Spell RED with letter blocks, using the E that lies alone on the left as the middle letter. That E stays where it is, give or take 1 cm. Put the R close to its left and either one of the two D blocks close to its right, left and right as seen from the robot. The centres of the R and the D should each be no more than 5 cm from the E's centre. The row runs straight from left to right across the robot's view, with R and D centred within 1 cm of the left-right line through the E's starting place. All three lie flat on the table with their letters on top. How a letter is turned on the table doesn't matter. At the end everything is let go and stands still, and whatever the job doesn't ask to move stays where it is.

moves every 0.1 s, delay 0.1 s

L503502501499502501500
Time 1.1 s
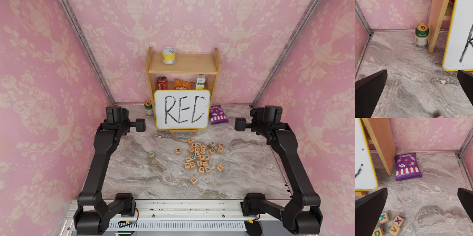C551 R586649365498561579600502500087 L434652364500561579600500501086

L510509505496506504500
L521517509491513508500
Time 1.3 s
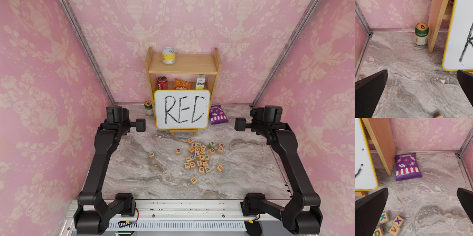C551 R586649365498561579600502500086 L435652364500563578600500499086

L532526512487520513500
L541534512485526516500
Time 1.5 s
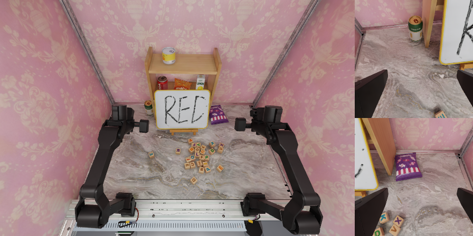C551 R586649365498561579600502500086 L440657366504568573599506488086

L548540510483531519500
L554546505481536520500
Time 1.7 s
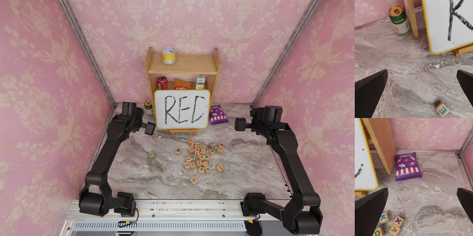C551 R586649365498561579600502500086 L449664369510577563593515468086

L558550499481540520500
L559552493482541520500
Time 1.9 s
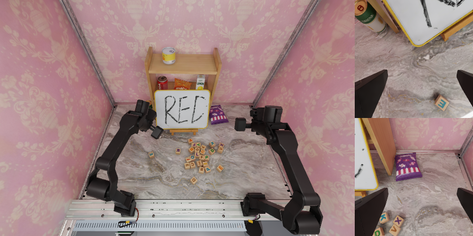C551 R586649365498561579600502500086 L460674369513586549579521442086

L558553486482542519500
L554551480483541518500
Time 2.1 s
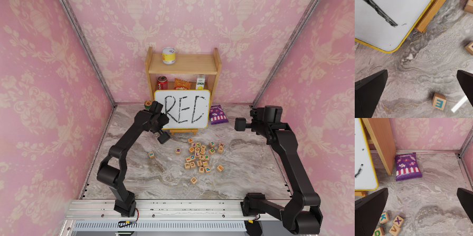C551 R586649365498561579600502500086 L472685367513594533556520419086

L547547477484539515500
L540542476486535513500
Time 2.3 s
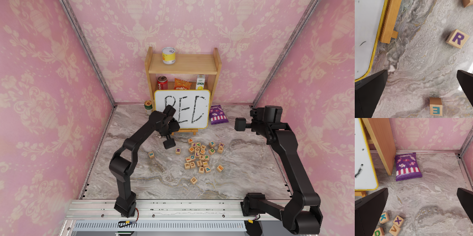C551 R586649365498561579600502500086 L480693364511597521535516408086

L531534477488529510500
L522526481491522508500
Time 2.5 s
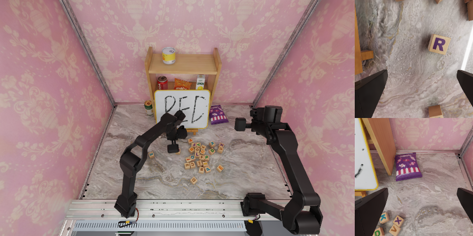C551 R586649365498561579600502500086 L489701359505600508509508401086

L513515489495513504500
L505505496498505502500
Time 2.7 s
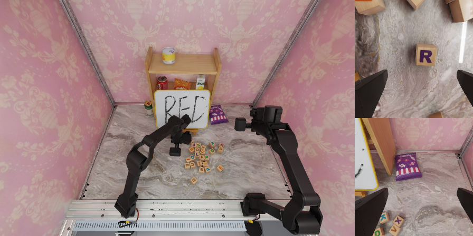C551 R586649365498561579600502500086 L494708355500600499490499400086

hold
hold
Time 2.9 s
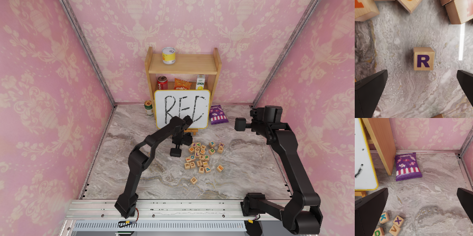C551 R586649365498561579600502500086 L495709354499600498488498401086

hold
hold
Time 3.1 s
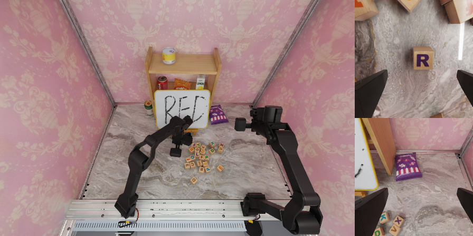C551 R586649365498561579600502500086 L495708354499600498488498401086

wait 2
L503505498500501500466
L506511496500501500466
L506512496500501500480
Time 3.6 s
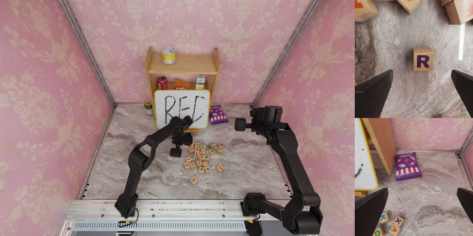C551 R586649365498561579600502500086 L495710354499600498487498401061

L504513497
L501514499
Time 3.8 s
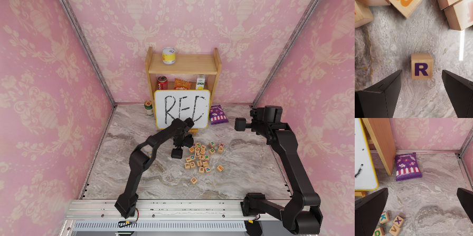C551 R586649365498561579600502500086 L497712353499600499487498401049

L500516499
L499515500
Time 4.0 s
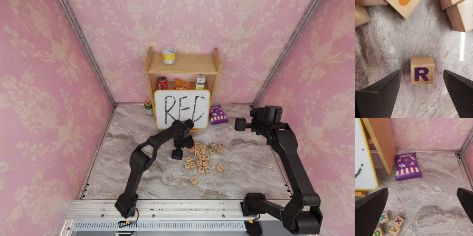C551 R586649365498561579600502500086 L497715353499600499486498401052

L499511500
L499507500
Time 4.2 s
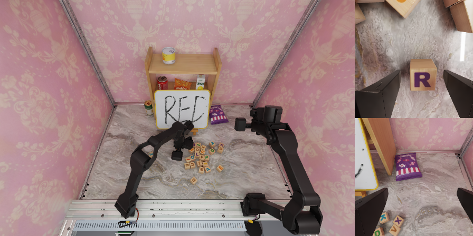C551 R586649365498561579600502500086 L497718353499600499486498401052

L500504500
L500503499500500500462
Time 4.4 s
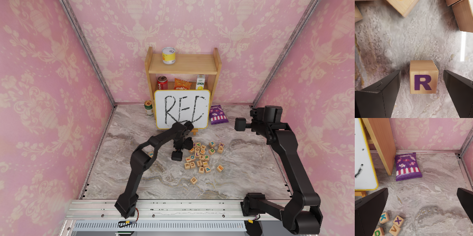C551 R586649365498561579600502500086 L497719353499600499486498401052

L500501500500500500461
L500500500500500500477
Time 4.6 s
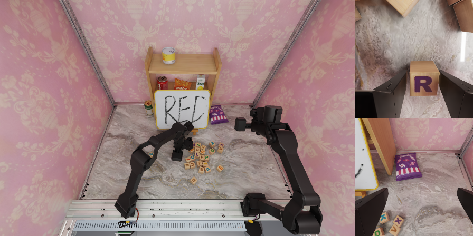C551 R586649365498561579600502500086 L497719353499600499486499401031

L500499500500500500489
L500500499500500500490
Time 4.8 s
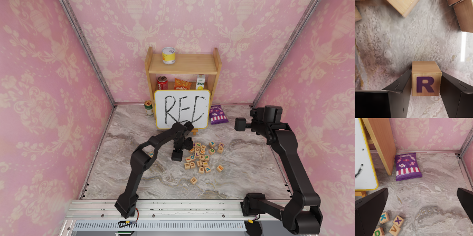C551 R586649365498561579600502500086 L497719353499600499486499401025

L500500500500500500490
L499494500
L500488500
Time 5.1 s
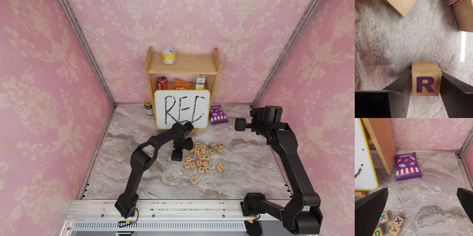C551 R586649365498561579600502500086 L497719353499600499487499401025

L500485500
L500484500
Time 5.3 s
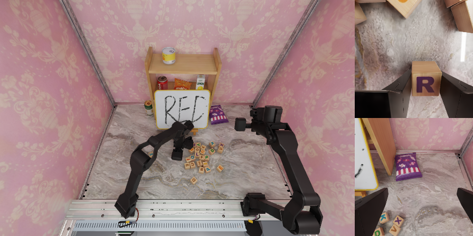C551 R586649365498561579600502500086 L497717353499600499487499401025

L500485500
L501485501
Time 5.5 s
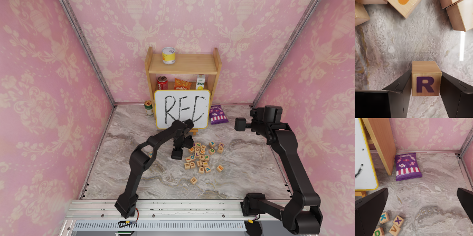C551 R586649365498561579600502500086 L497713353499600499487498401025

L500485500
L500484500
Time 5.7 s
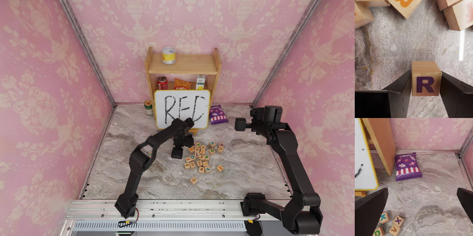C551 R586649365498561579600502500086 L497711353499600499487498401025

L500490500
L500496500
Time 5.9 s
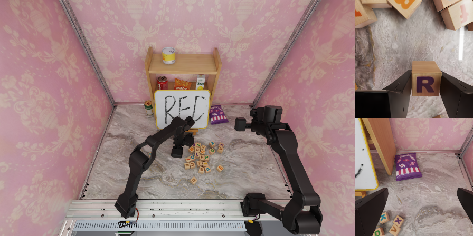C551 R586649365498561579600502500086 L497708353499600499487498401025

hold
hold
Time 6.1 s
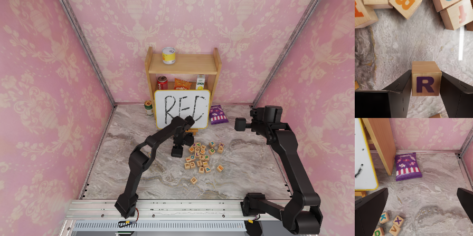C551 R586649365498561579600502500086 L497707353499600499487499401025

hold
L493500502
L472498506500498500490
L445498509500496500490
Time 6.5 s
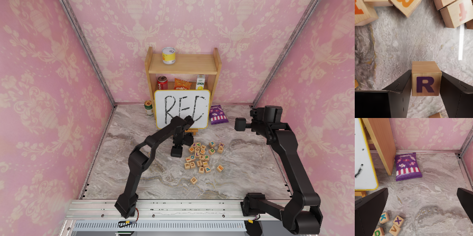C551 R586649365498561579600502500086 L494707353499600499487498401025

L423499506500494500490
L414501497500493500490
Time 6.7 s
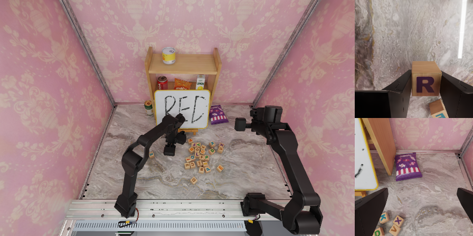C551 R586649365498561579600502500086 L482706355500600498491498400025

L416503487500493500490
L427505480500495500490
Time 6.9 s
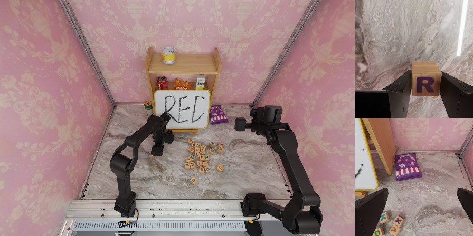C551 R586649365498561579600502500086 L464706353500600498496498400025

L443506479500496500490
L466505484
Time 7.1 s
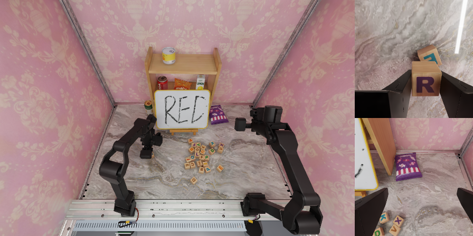C551 R586649365498561579600502500086 L453707350500600498499498400025

L487503493
L498500499
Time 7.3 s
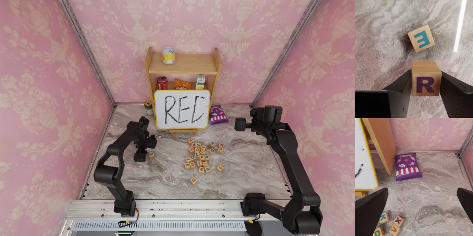C551 R586649365498561579600502500086 L445708346500600498501498400025

hold
hold
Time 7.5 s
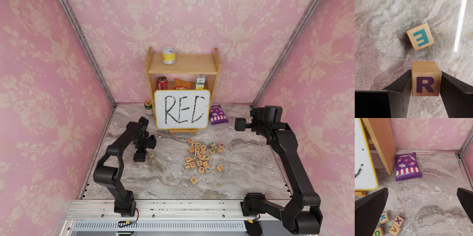C551 R586649365498561579600502500086 L444708346500600498501498400025

hold
L500504500
L500509500
L500511500
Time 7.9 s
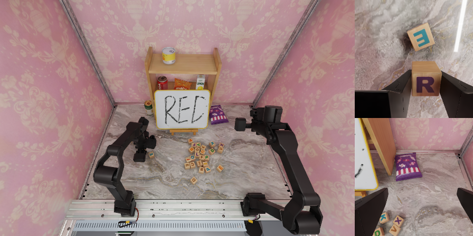C551 R586649365498561579600502500086 L444708346500600498501498400025

L500510500
L500509500
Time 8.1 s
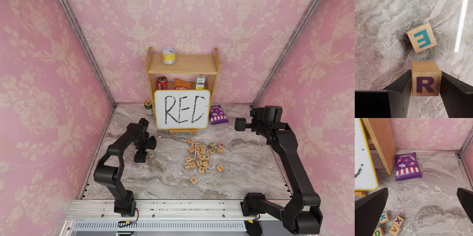C551 R586649365498561579600502500086 L444710346500600499501499400025

L501508500
L500508500
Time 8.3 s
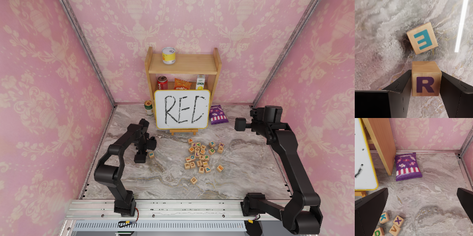C551 R586649365498561579600502500086 L444712346500600499501499400025

L500507500
L500506499
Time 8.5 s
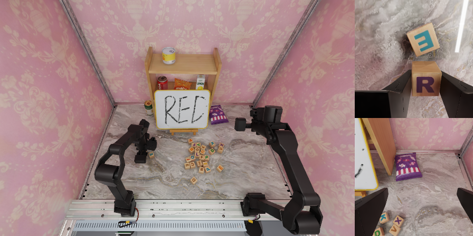C551 R586649365498561579600502500086 L445713346500600499501499400025

L501506499
L500505500
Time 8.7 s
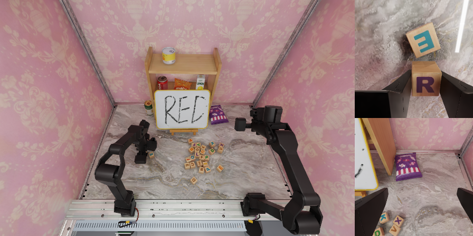C551 R586649365498561579600502500086 L445715346500600499501499400025

L500506500
L500506499
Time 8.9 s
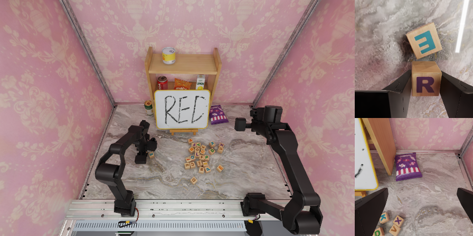C551 R586649365498561579600502500086 L445716346500600499501499400025

L500505499
L500505500
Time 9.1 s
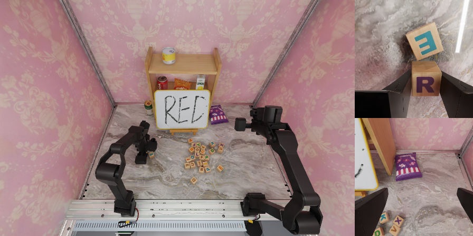C551 R586649365498561579600502500086 L445717346500600499501499400025

L500506499
L500505499
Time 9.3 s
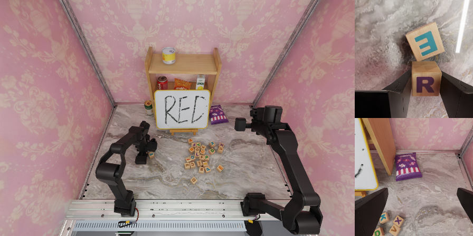C551 R586649365498561579600502500086 L445718346500600499501499400025

L500505499
L500505500
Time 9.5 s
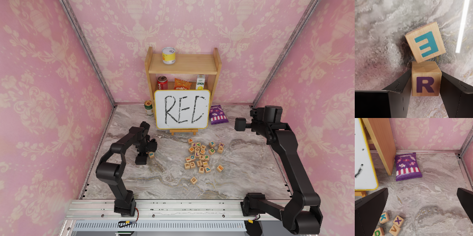C551 R586649365498561579600502500086 L445718346500600499501499400025

L501503500
hold
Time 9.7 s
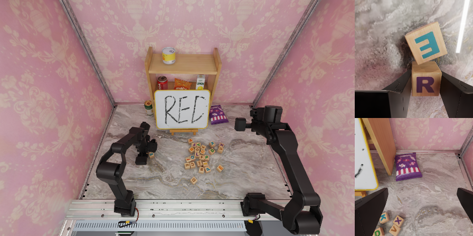C551 R586649365498561579600502500086 L445719346500600499501499400025

hold
hold
L500501499500499500515
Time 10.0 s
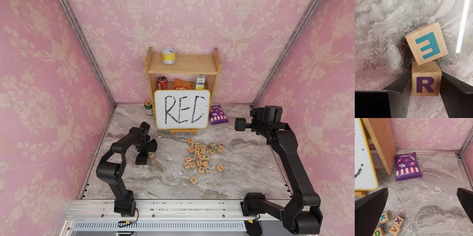C551 R586649365498561579600502500086 L445719346500600499501499400025

L500501499500499500515
L500501499499500500510
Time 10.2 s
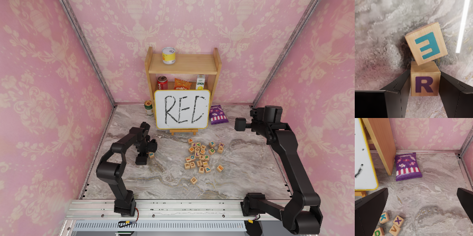C551 R586649365498561579600502500086 L445720346500600499501499400034

hold
hold
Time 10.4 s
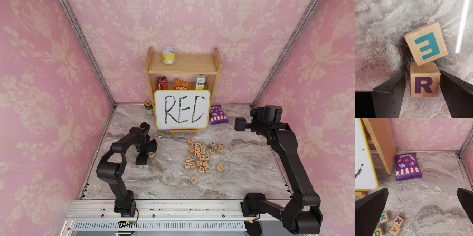C551 R586649365498561579600502500086 L445720346500600498501498400038

hold
hold
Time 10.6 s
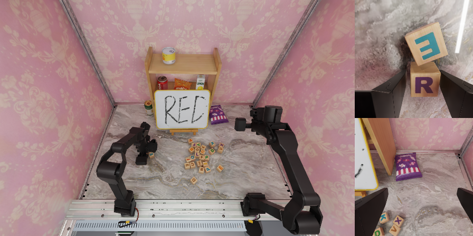C551 R586649365498561579600502500086 L445720346500600498501498400038

L500494500500500500513
L499488499500500500513
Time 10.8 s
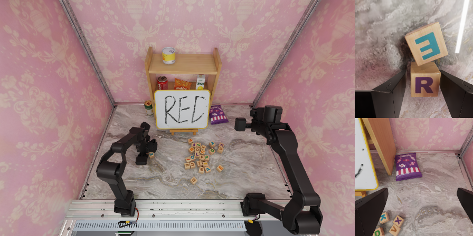C551 R586649365498561579600502500086 L445719346500600498501498400042

L500484501501500500506
L500485501
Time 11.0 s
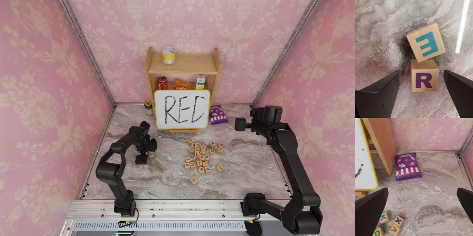C551 R586649365498561579600502500086 L445717346500600498501498400052

L500485501
L500485500
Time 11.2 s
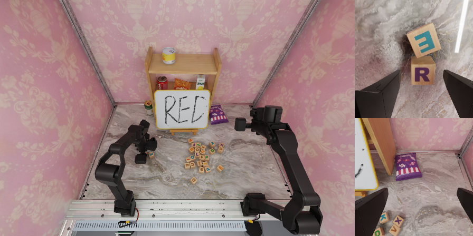C551 R586649365498561579600502500086 L445714346500600498501498400052

L500488500
L500494500
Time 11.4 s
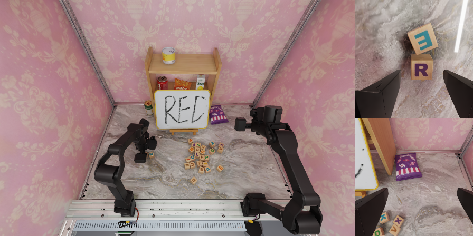C551 R586649365498561579600502500086 L445711346500600498501498400052

L500498500
hold
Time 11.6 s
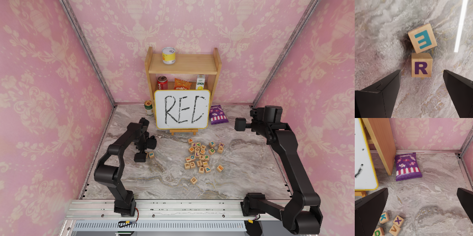C551 R586649365498561579600502500086 L445710346500600498501498400052

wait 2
L504499501500501499500
L514499501500504499500
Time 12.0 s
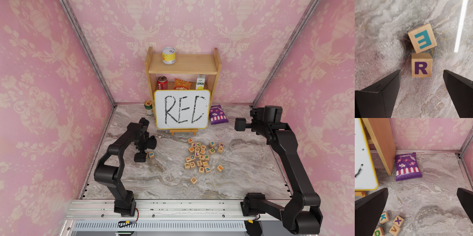C551 R586649365498561579600502500086 L445710346500600498501498400052

L528499501500509500500
L543499499500513500500
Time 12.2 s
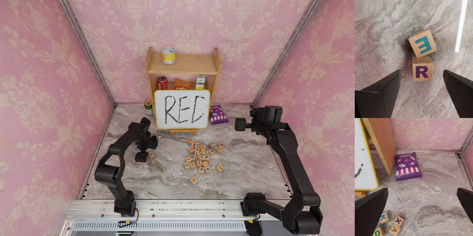C551 R586649365498561579600502500086 L446710347501600499499499400052

L554499495500516500500
L563499489500519500500
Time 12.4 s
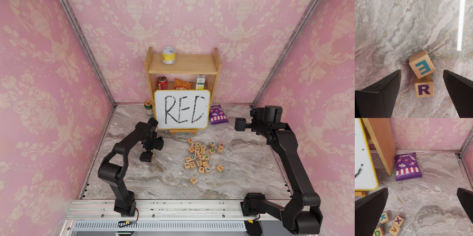C551 R586649365498561579600502500086 L457710347500600499487499401052

L570498482500521500500
L573498474500522500500
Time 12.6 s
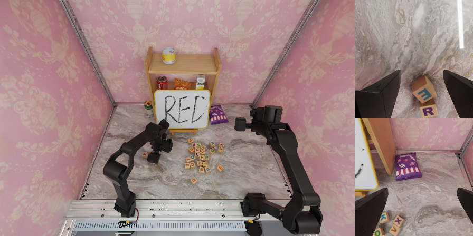C551 R586649365498561579600502500086 L471709344500600499473499404052

L572499465500523501500
L569500457500523501500
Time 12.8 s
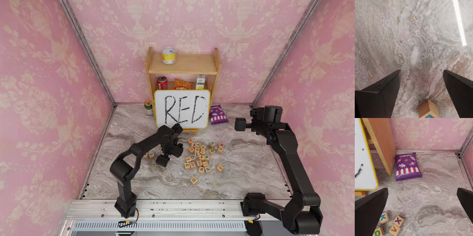C551 R586649365498561579600502500086 L482709341500600499462499407052

L564501452500522500500
L556501449499520500500
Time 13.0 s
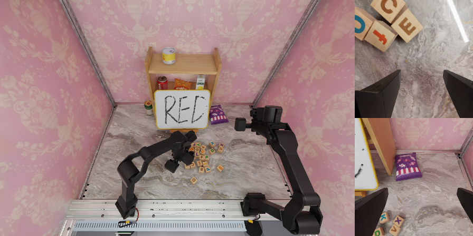C551 R586649365498561579600502500086 L499709330499600499444499417052

L546500451499518500500
L535501456500515500500
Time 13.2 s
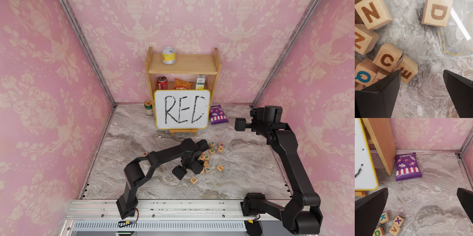C551 R586649365498561579600502500086 L511709320499600499433499426052

L525501465500511500500
L514501478500506501500
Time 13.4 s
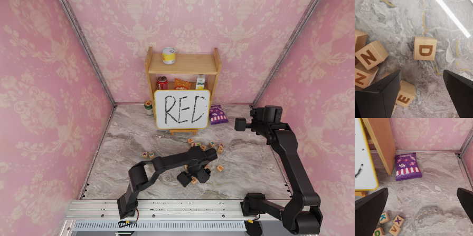C551 R586649365498561579600502500086 L517709312499600499426498433052

L505500492
hold
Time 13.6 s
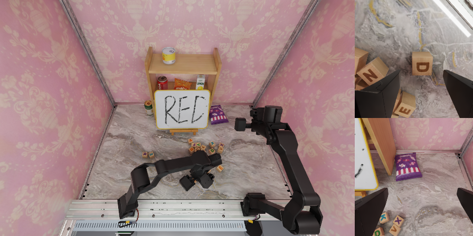C551 R586649365498561579600502500086 L519709308499600499424498435052

hold
hold
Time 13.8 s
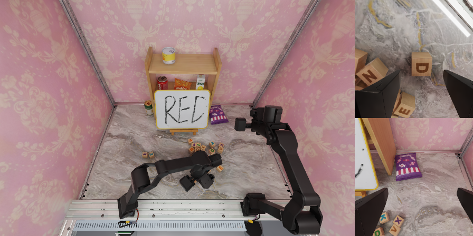C551 R586649365498561579600502500086 L519709308498600499424498435052

hold
L500505500
L500511500
L500514499
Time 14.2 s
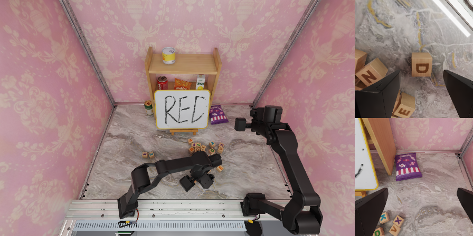C551 R586649365498561579600502500086 L519710308498600499424498435052

L500515500
L500515500
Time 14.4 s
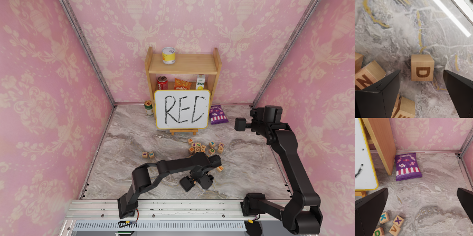C551 R586649365498561579600502500086 L519713308498600499424498435052

L500515500
L500511500
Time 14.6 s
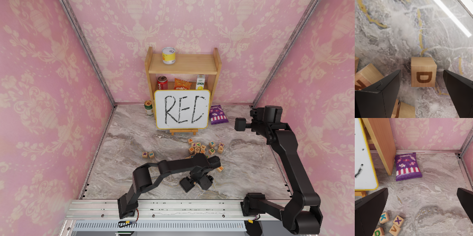C551 R586649365498561579600502500086 L519716308498600499424498435052

L500507500
L500505500
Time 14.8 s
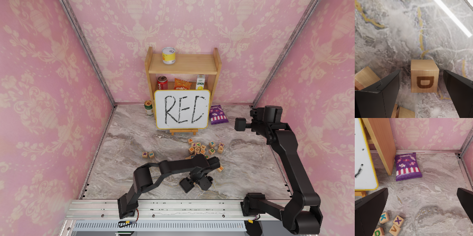C551 R586649365498561579600502500086 L519718308498600499424498435052

L499503500500500500462
L499501500500500500462
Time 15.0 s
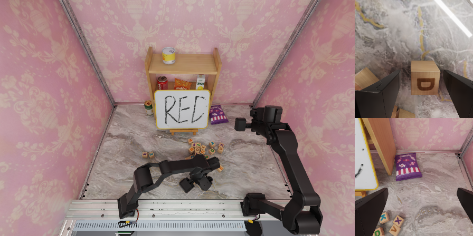C551 R586649365498561579600502500086 L519719308498600499424498435044

L499500500500500500477
L500500499500500500489
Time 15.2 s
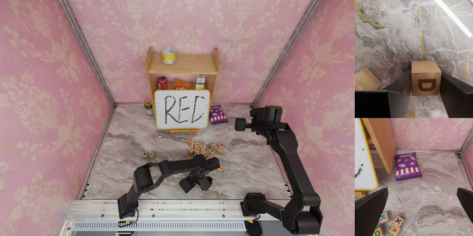C551 R586649365498561579600502500086 L519719308498600499424498435025

L500500500500500500490
L500500500500500500490
L500494500
L500488500
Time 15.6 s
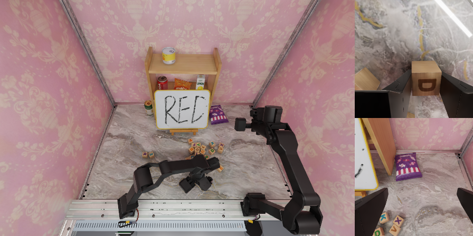C551 R586649365498561579600502500086 L519719308498600499424498435025

L500485500
L500485500
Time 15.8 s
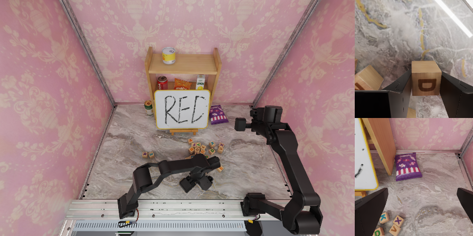C551 R586649365498561579600502500086 L519716308499600499424498435025

L500485500
L501485500
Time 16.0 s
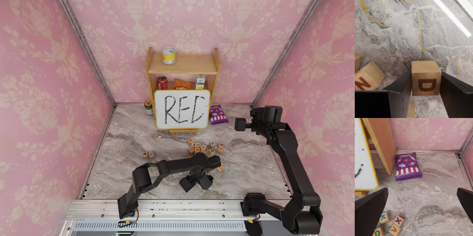C551 R586649365498561579600502500086 L519713308498600499424498435025

L500485500
L500485500
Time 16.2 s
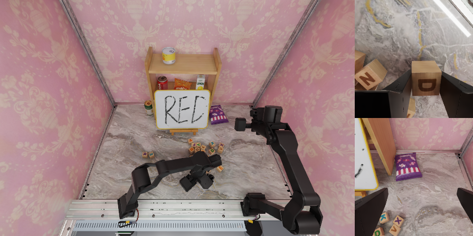C551 R586649365498561579600502500086 L519711308498600499424498435025

L500489500
L500496500
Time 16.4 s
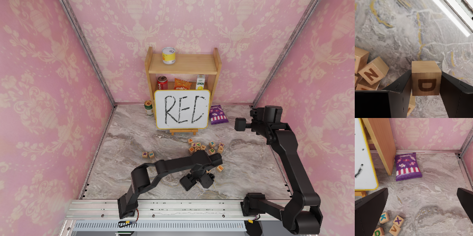C551 R586649365498561579600502500086 L519708308498600499424498435025

hold
hold
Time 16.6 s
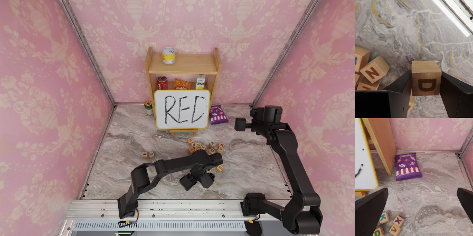C551 R586649365498561579600502500086 L519707308498600499424498435025

hold
L497500505500498500490
L488501518500493500490
L475501535500485500490
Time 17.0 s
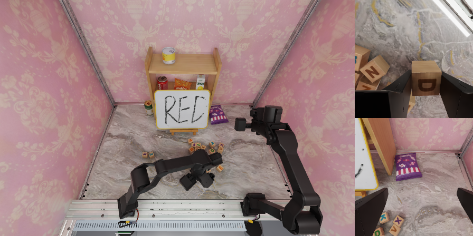C551 R586649365498561579600502500086 L518707310498600499425498434025

L462502549500478500490
L450503555500474500490
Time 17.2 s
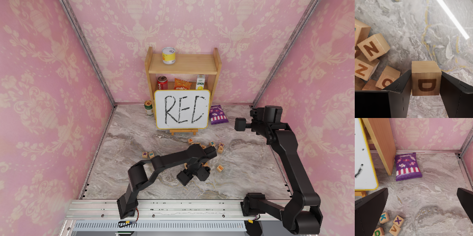C551 R586649365498561579600502500086 L515707315499600499430498428025

L440504555500471500490
L432504550500470500490
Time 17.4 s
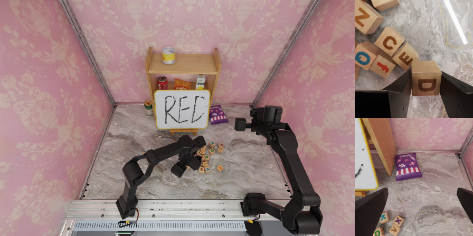C551 R586649365498561579600502500086 L502708329499600499449498414025

L431504542500470499490
L433504533500472500490
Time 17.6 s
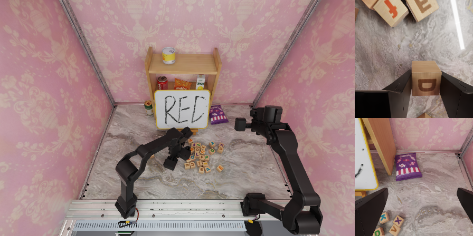C551 R586649365498561579600502500086 L492709336499600498464498407025

L441504523500476500490
L454503514499482500490
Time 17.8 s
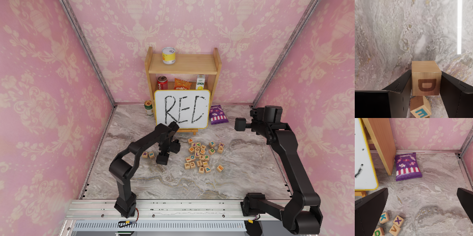C551 R586649365498561579600502500086 L475710344500600499487499401025

L472502507500489500490
L489501502500495500490
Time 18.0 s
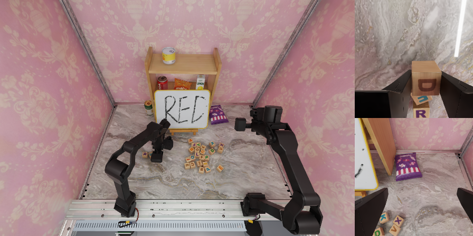C551 R586649365498561579600502500086 L466710347500600498499498400025

L498501499
hold
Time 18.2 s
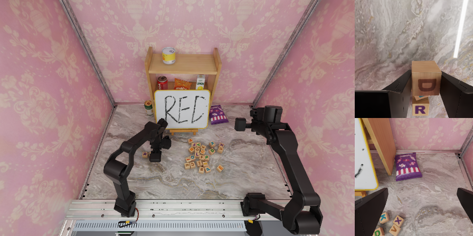C551 R586649365498561579600502500086 L465710347500600499501499400025

hold
hold
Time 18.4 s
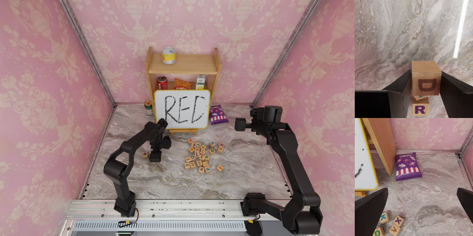C551 R586649365498561579600502500086 L465710347500600499501499400025

L501504500
L500508500
L500509500
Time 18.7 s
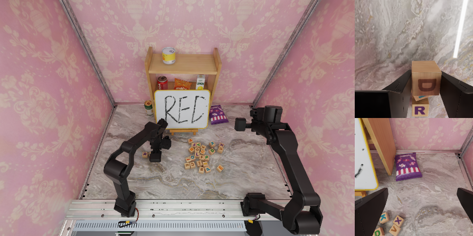C551 R586649365498561579600502500086 L465711347500600498501498400025

L500508500
L500506500
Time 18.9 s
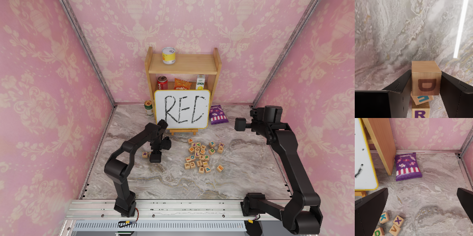C551 R586649365498561579600502500086 L465713347500600498501498400025

L500507499
L500505500
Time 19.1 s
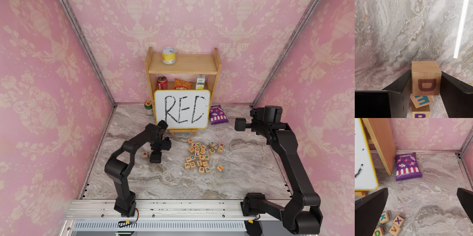C551 R586649365498561579600502500086 L465714347500600498501498400025

L500505500
L500505500
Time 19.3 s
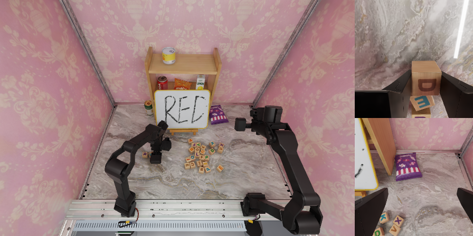C551 R586649365498561579600502500086 L465715347500600498501498400025

L500505500
L500505500
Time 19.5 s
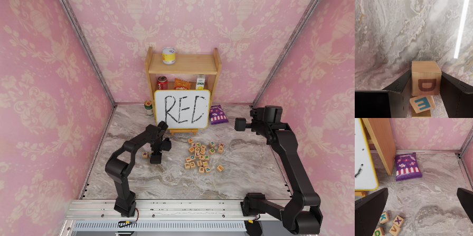C551 R586649365498561579600502500086 L465716347500600498501498400025

L500505500
L500505500
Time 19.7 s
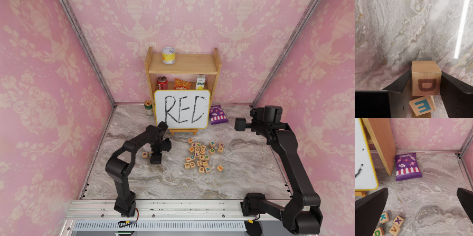C551 R586649365498561579600502500086 L465717347500600498501498400025

L500504500
L500504500
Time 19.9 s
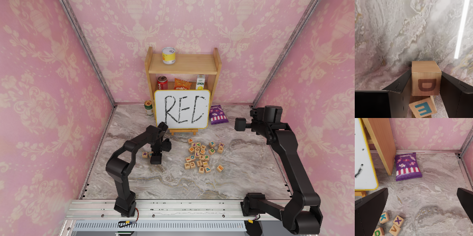C551 R586649365498561579600502500086 L465718347500600498501498400025

L500505500
L500505500
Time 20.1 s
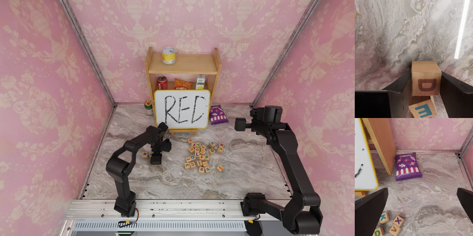C551 R586649365498561579600502500086 L465719347500600498501498400025

L500503500
hold
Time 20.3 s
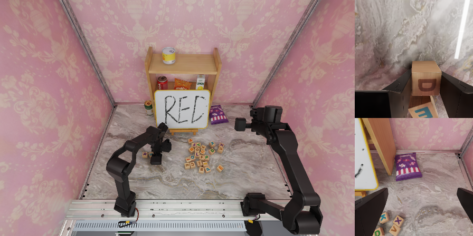C551 R586649365498561579600502500086 L465719347500600498501498400024

hold
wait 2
L500501500500500500515
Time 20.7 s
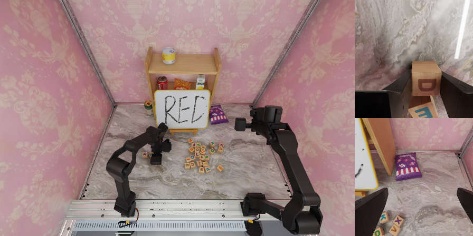C551 R586649365498561579600502500086 L465719347500600499501499400024

L500501500500500500515
L500501500500500500510
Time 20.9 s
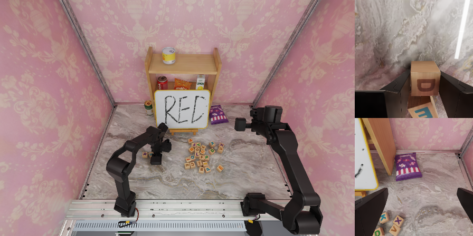C551 R586649365498561579600502500086 L465720347500600498501498400034

hold
hold
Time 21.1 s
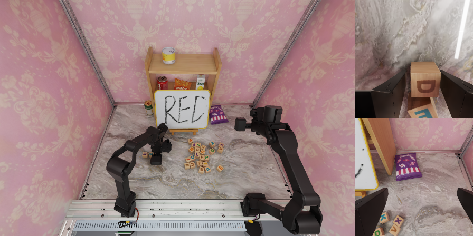C551 R586649365498561579600502500086 L465720347500600498501498400038

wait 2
L500493500500501500509
L500487500500500500509
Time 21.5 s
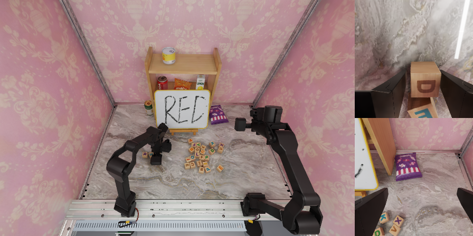C551 R586649365498561579600502500086 L465720347500600499501499400040

L500485501500500500505
L500485500
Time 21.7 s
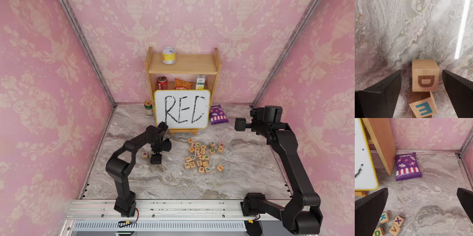C551 R586649365498561579600502500086 L465718347500600499501499400049

L500485500
L500485500
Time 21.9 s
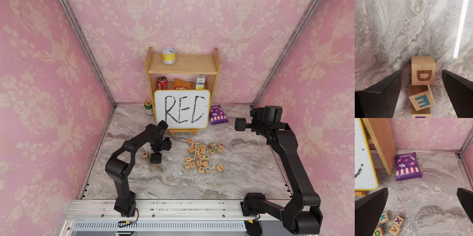C551 R586649365498561579600502500086 L465714347499600498501498400048

L500485500
L500484500
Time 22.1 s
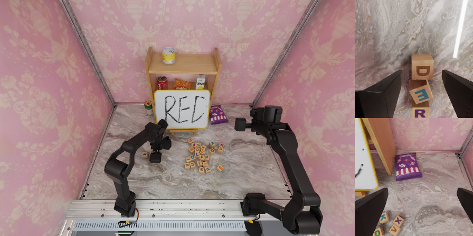C551 R586649365498561579600502500086 L465711347499600498501498400048

L500489500
L500495499
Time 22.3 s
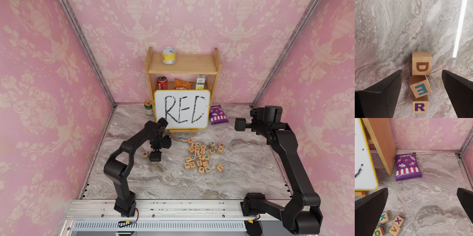C551 R586649365498561579600502500086 L465708347499600498501498400048

hold
hold
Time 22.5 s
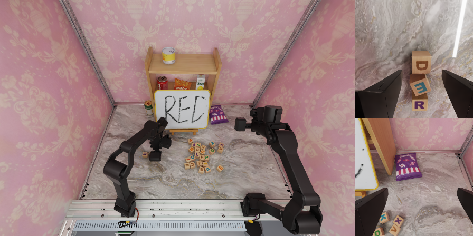C551 R586649365498561579600502500086 L465708347499600498501498400048

hold
hold
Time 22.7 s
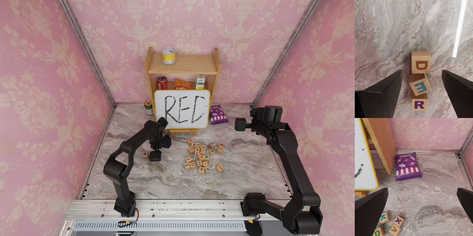C551 R586649365498561579600502500086 L465708347499600498501498400048

hold
hold
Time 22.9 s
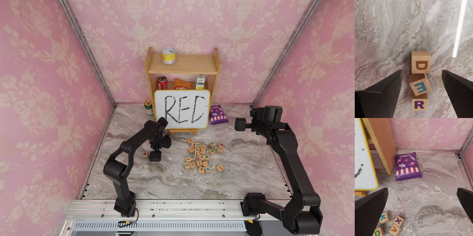C551 R586649365498561579600502500086 L465707347499600498501498400048

hold
hold
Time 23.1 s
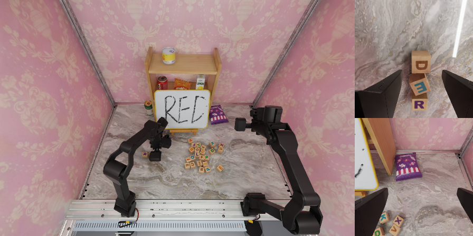C551 R586649365498561579600502500086 L465707347499600498501498400048

hold
hold
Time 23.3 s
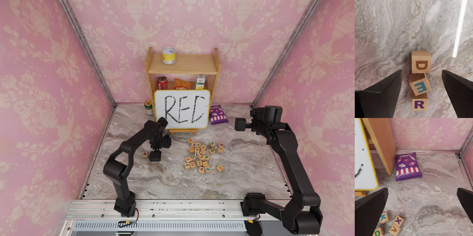C551 R586649365498561579600502500086 L465707347500600498501498400048

hold
hold
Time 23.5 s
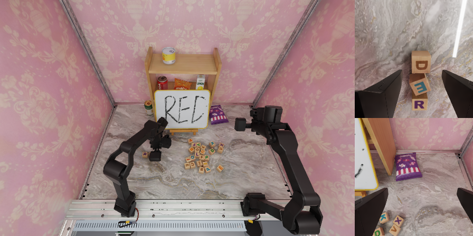C551 R586649365498561579600502500086 L465707347500600498501498400048

hold
hold
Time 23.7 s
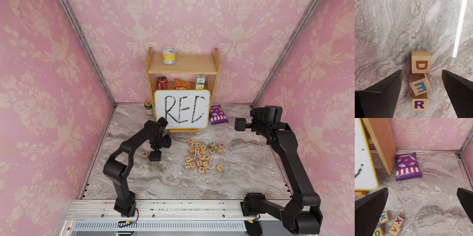C551 R586649365498561579600502500086 L465707347500600498501498400048

done
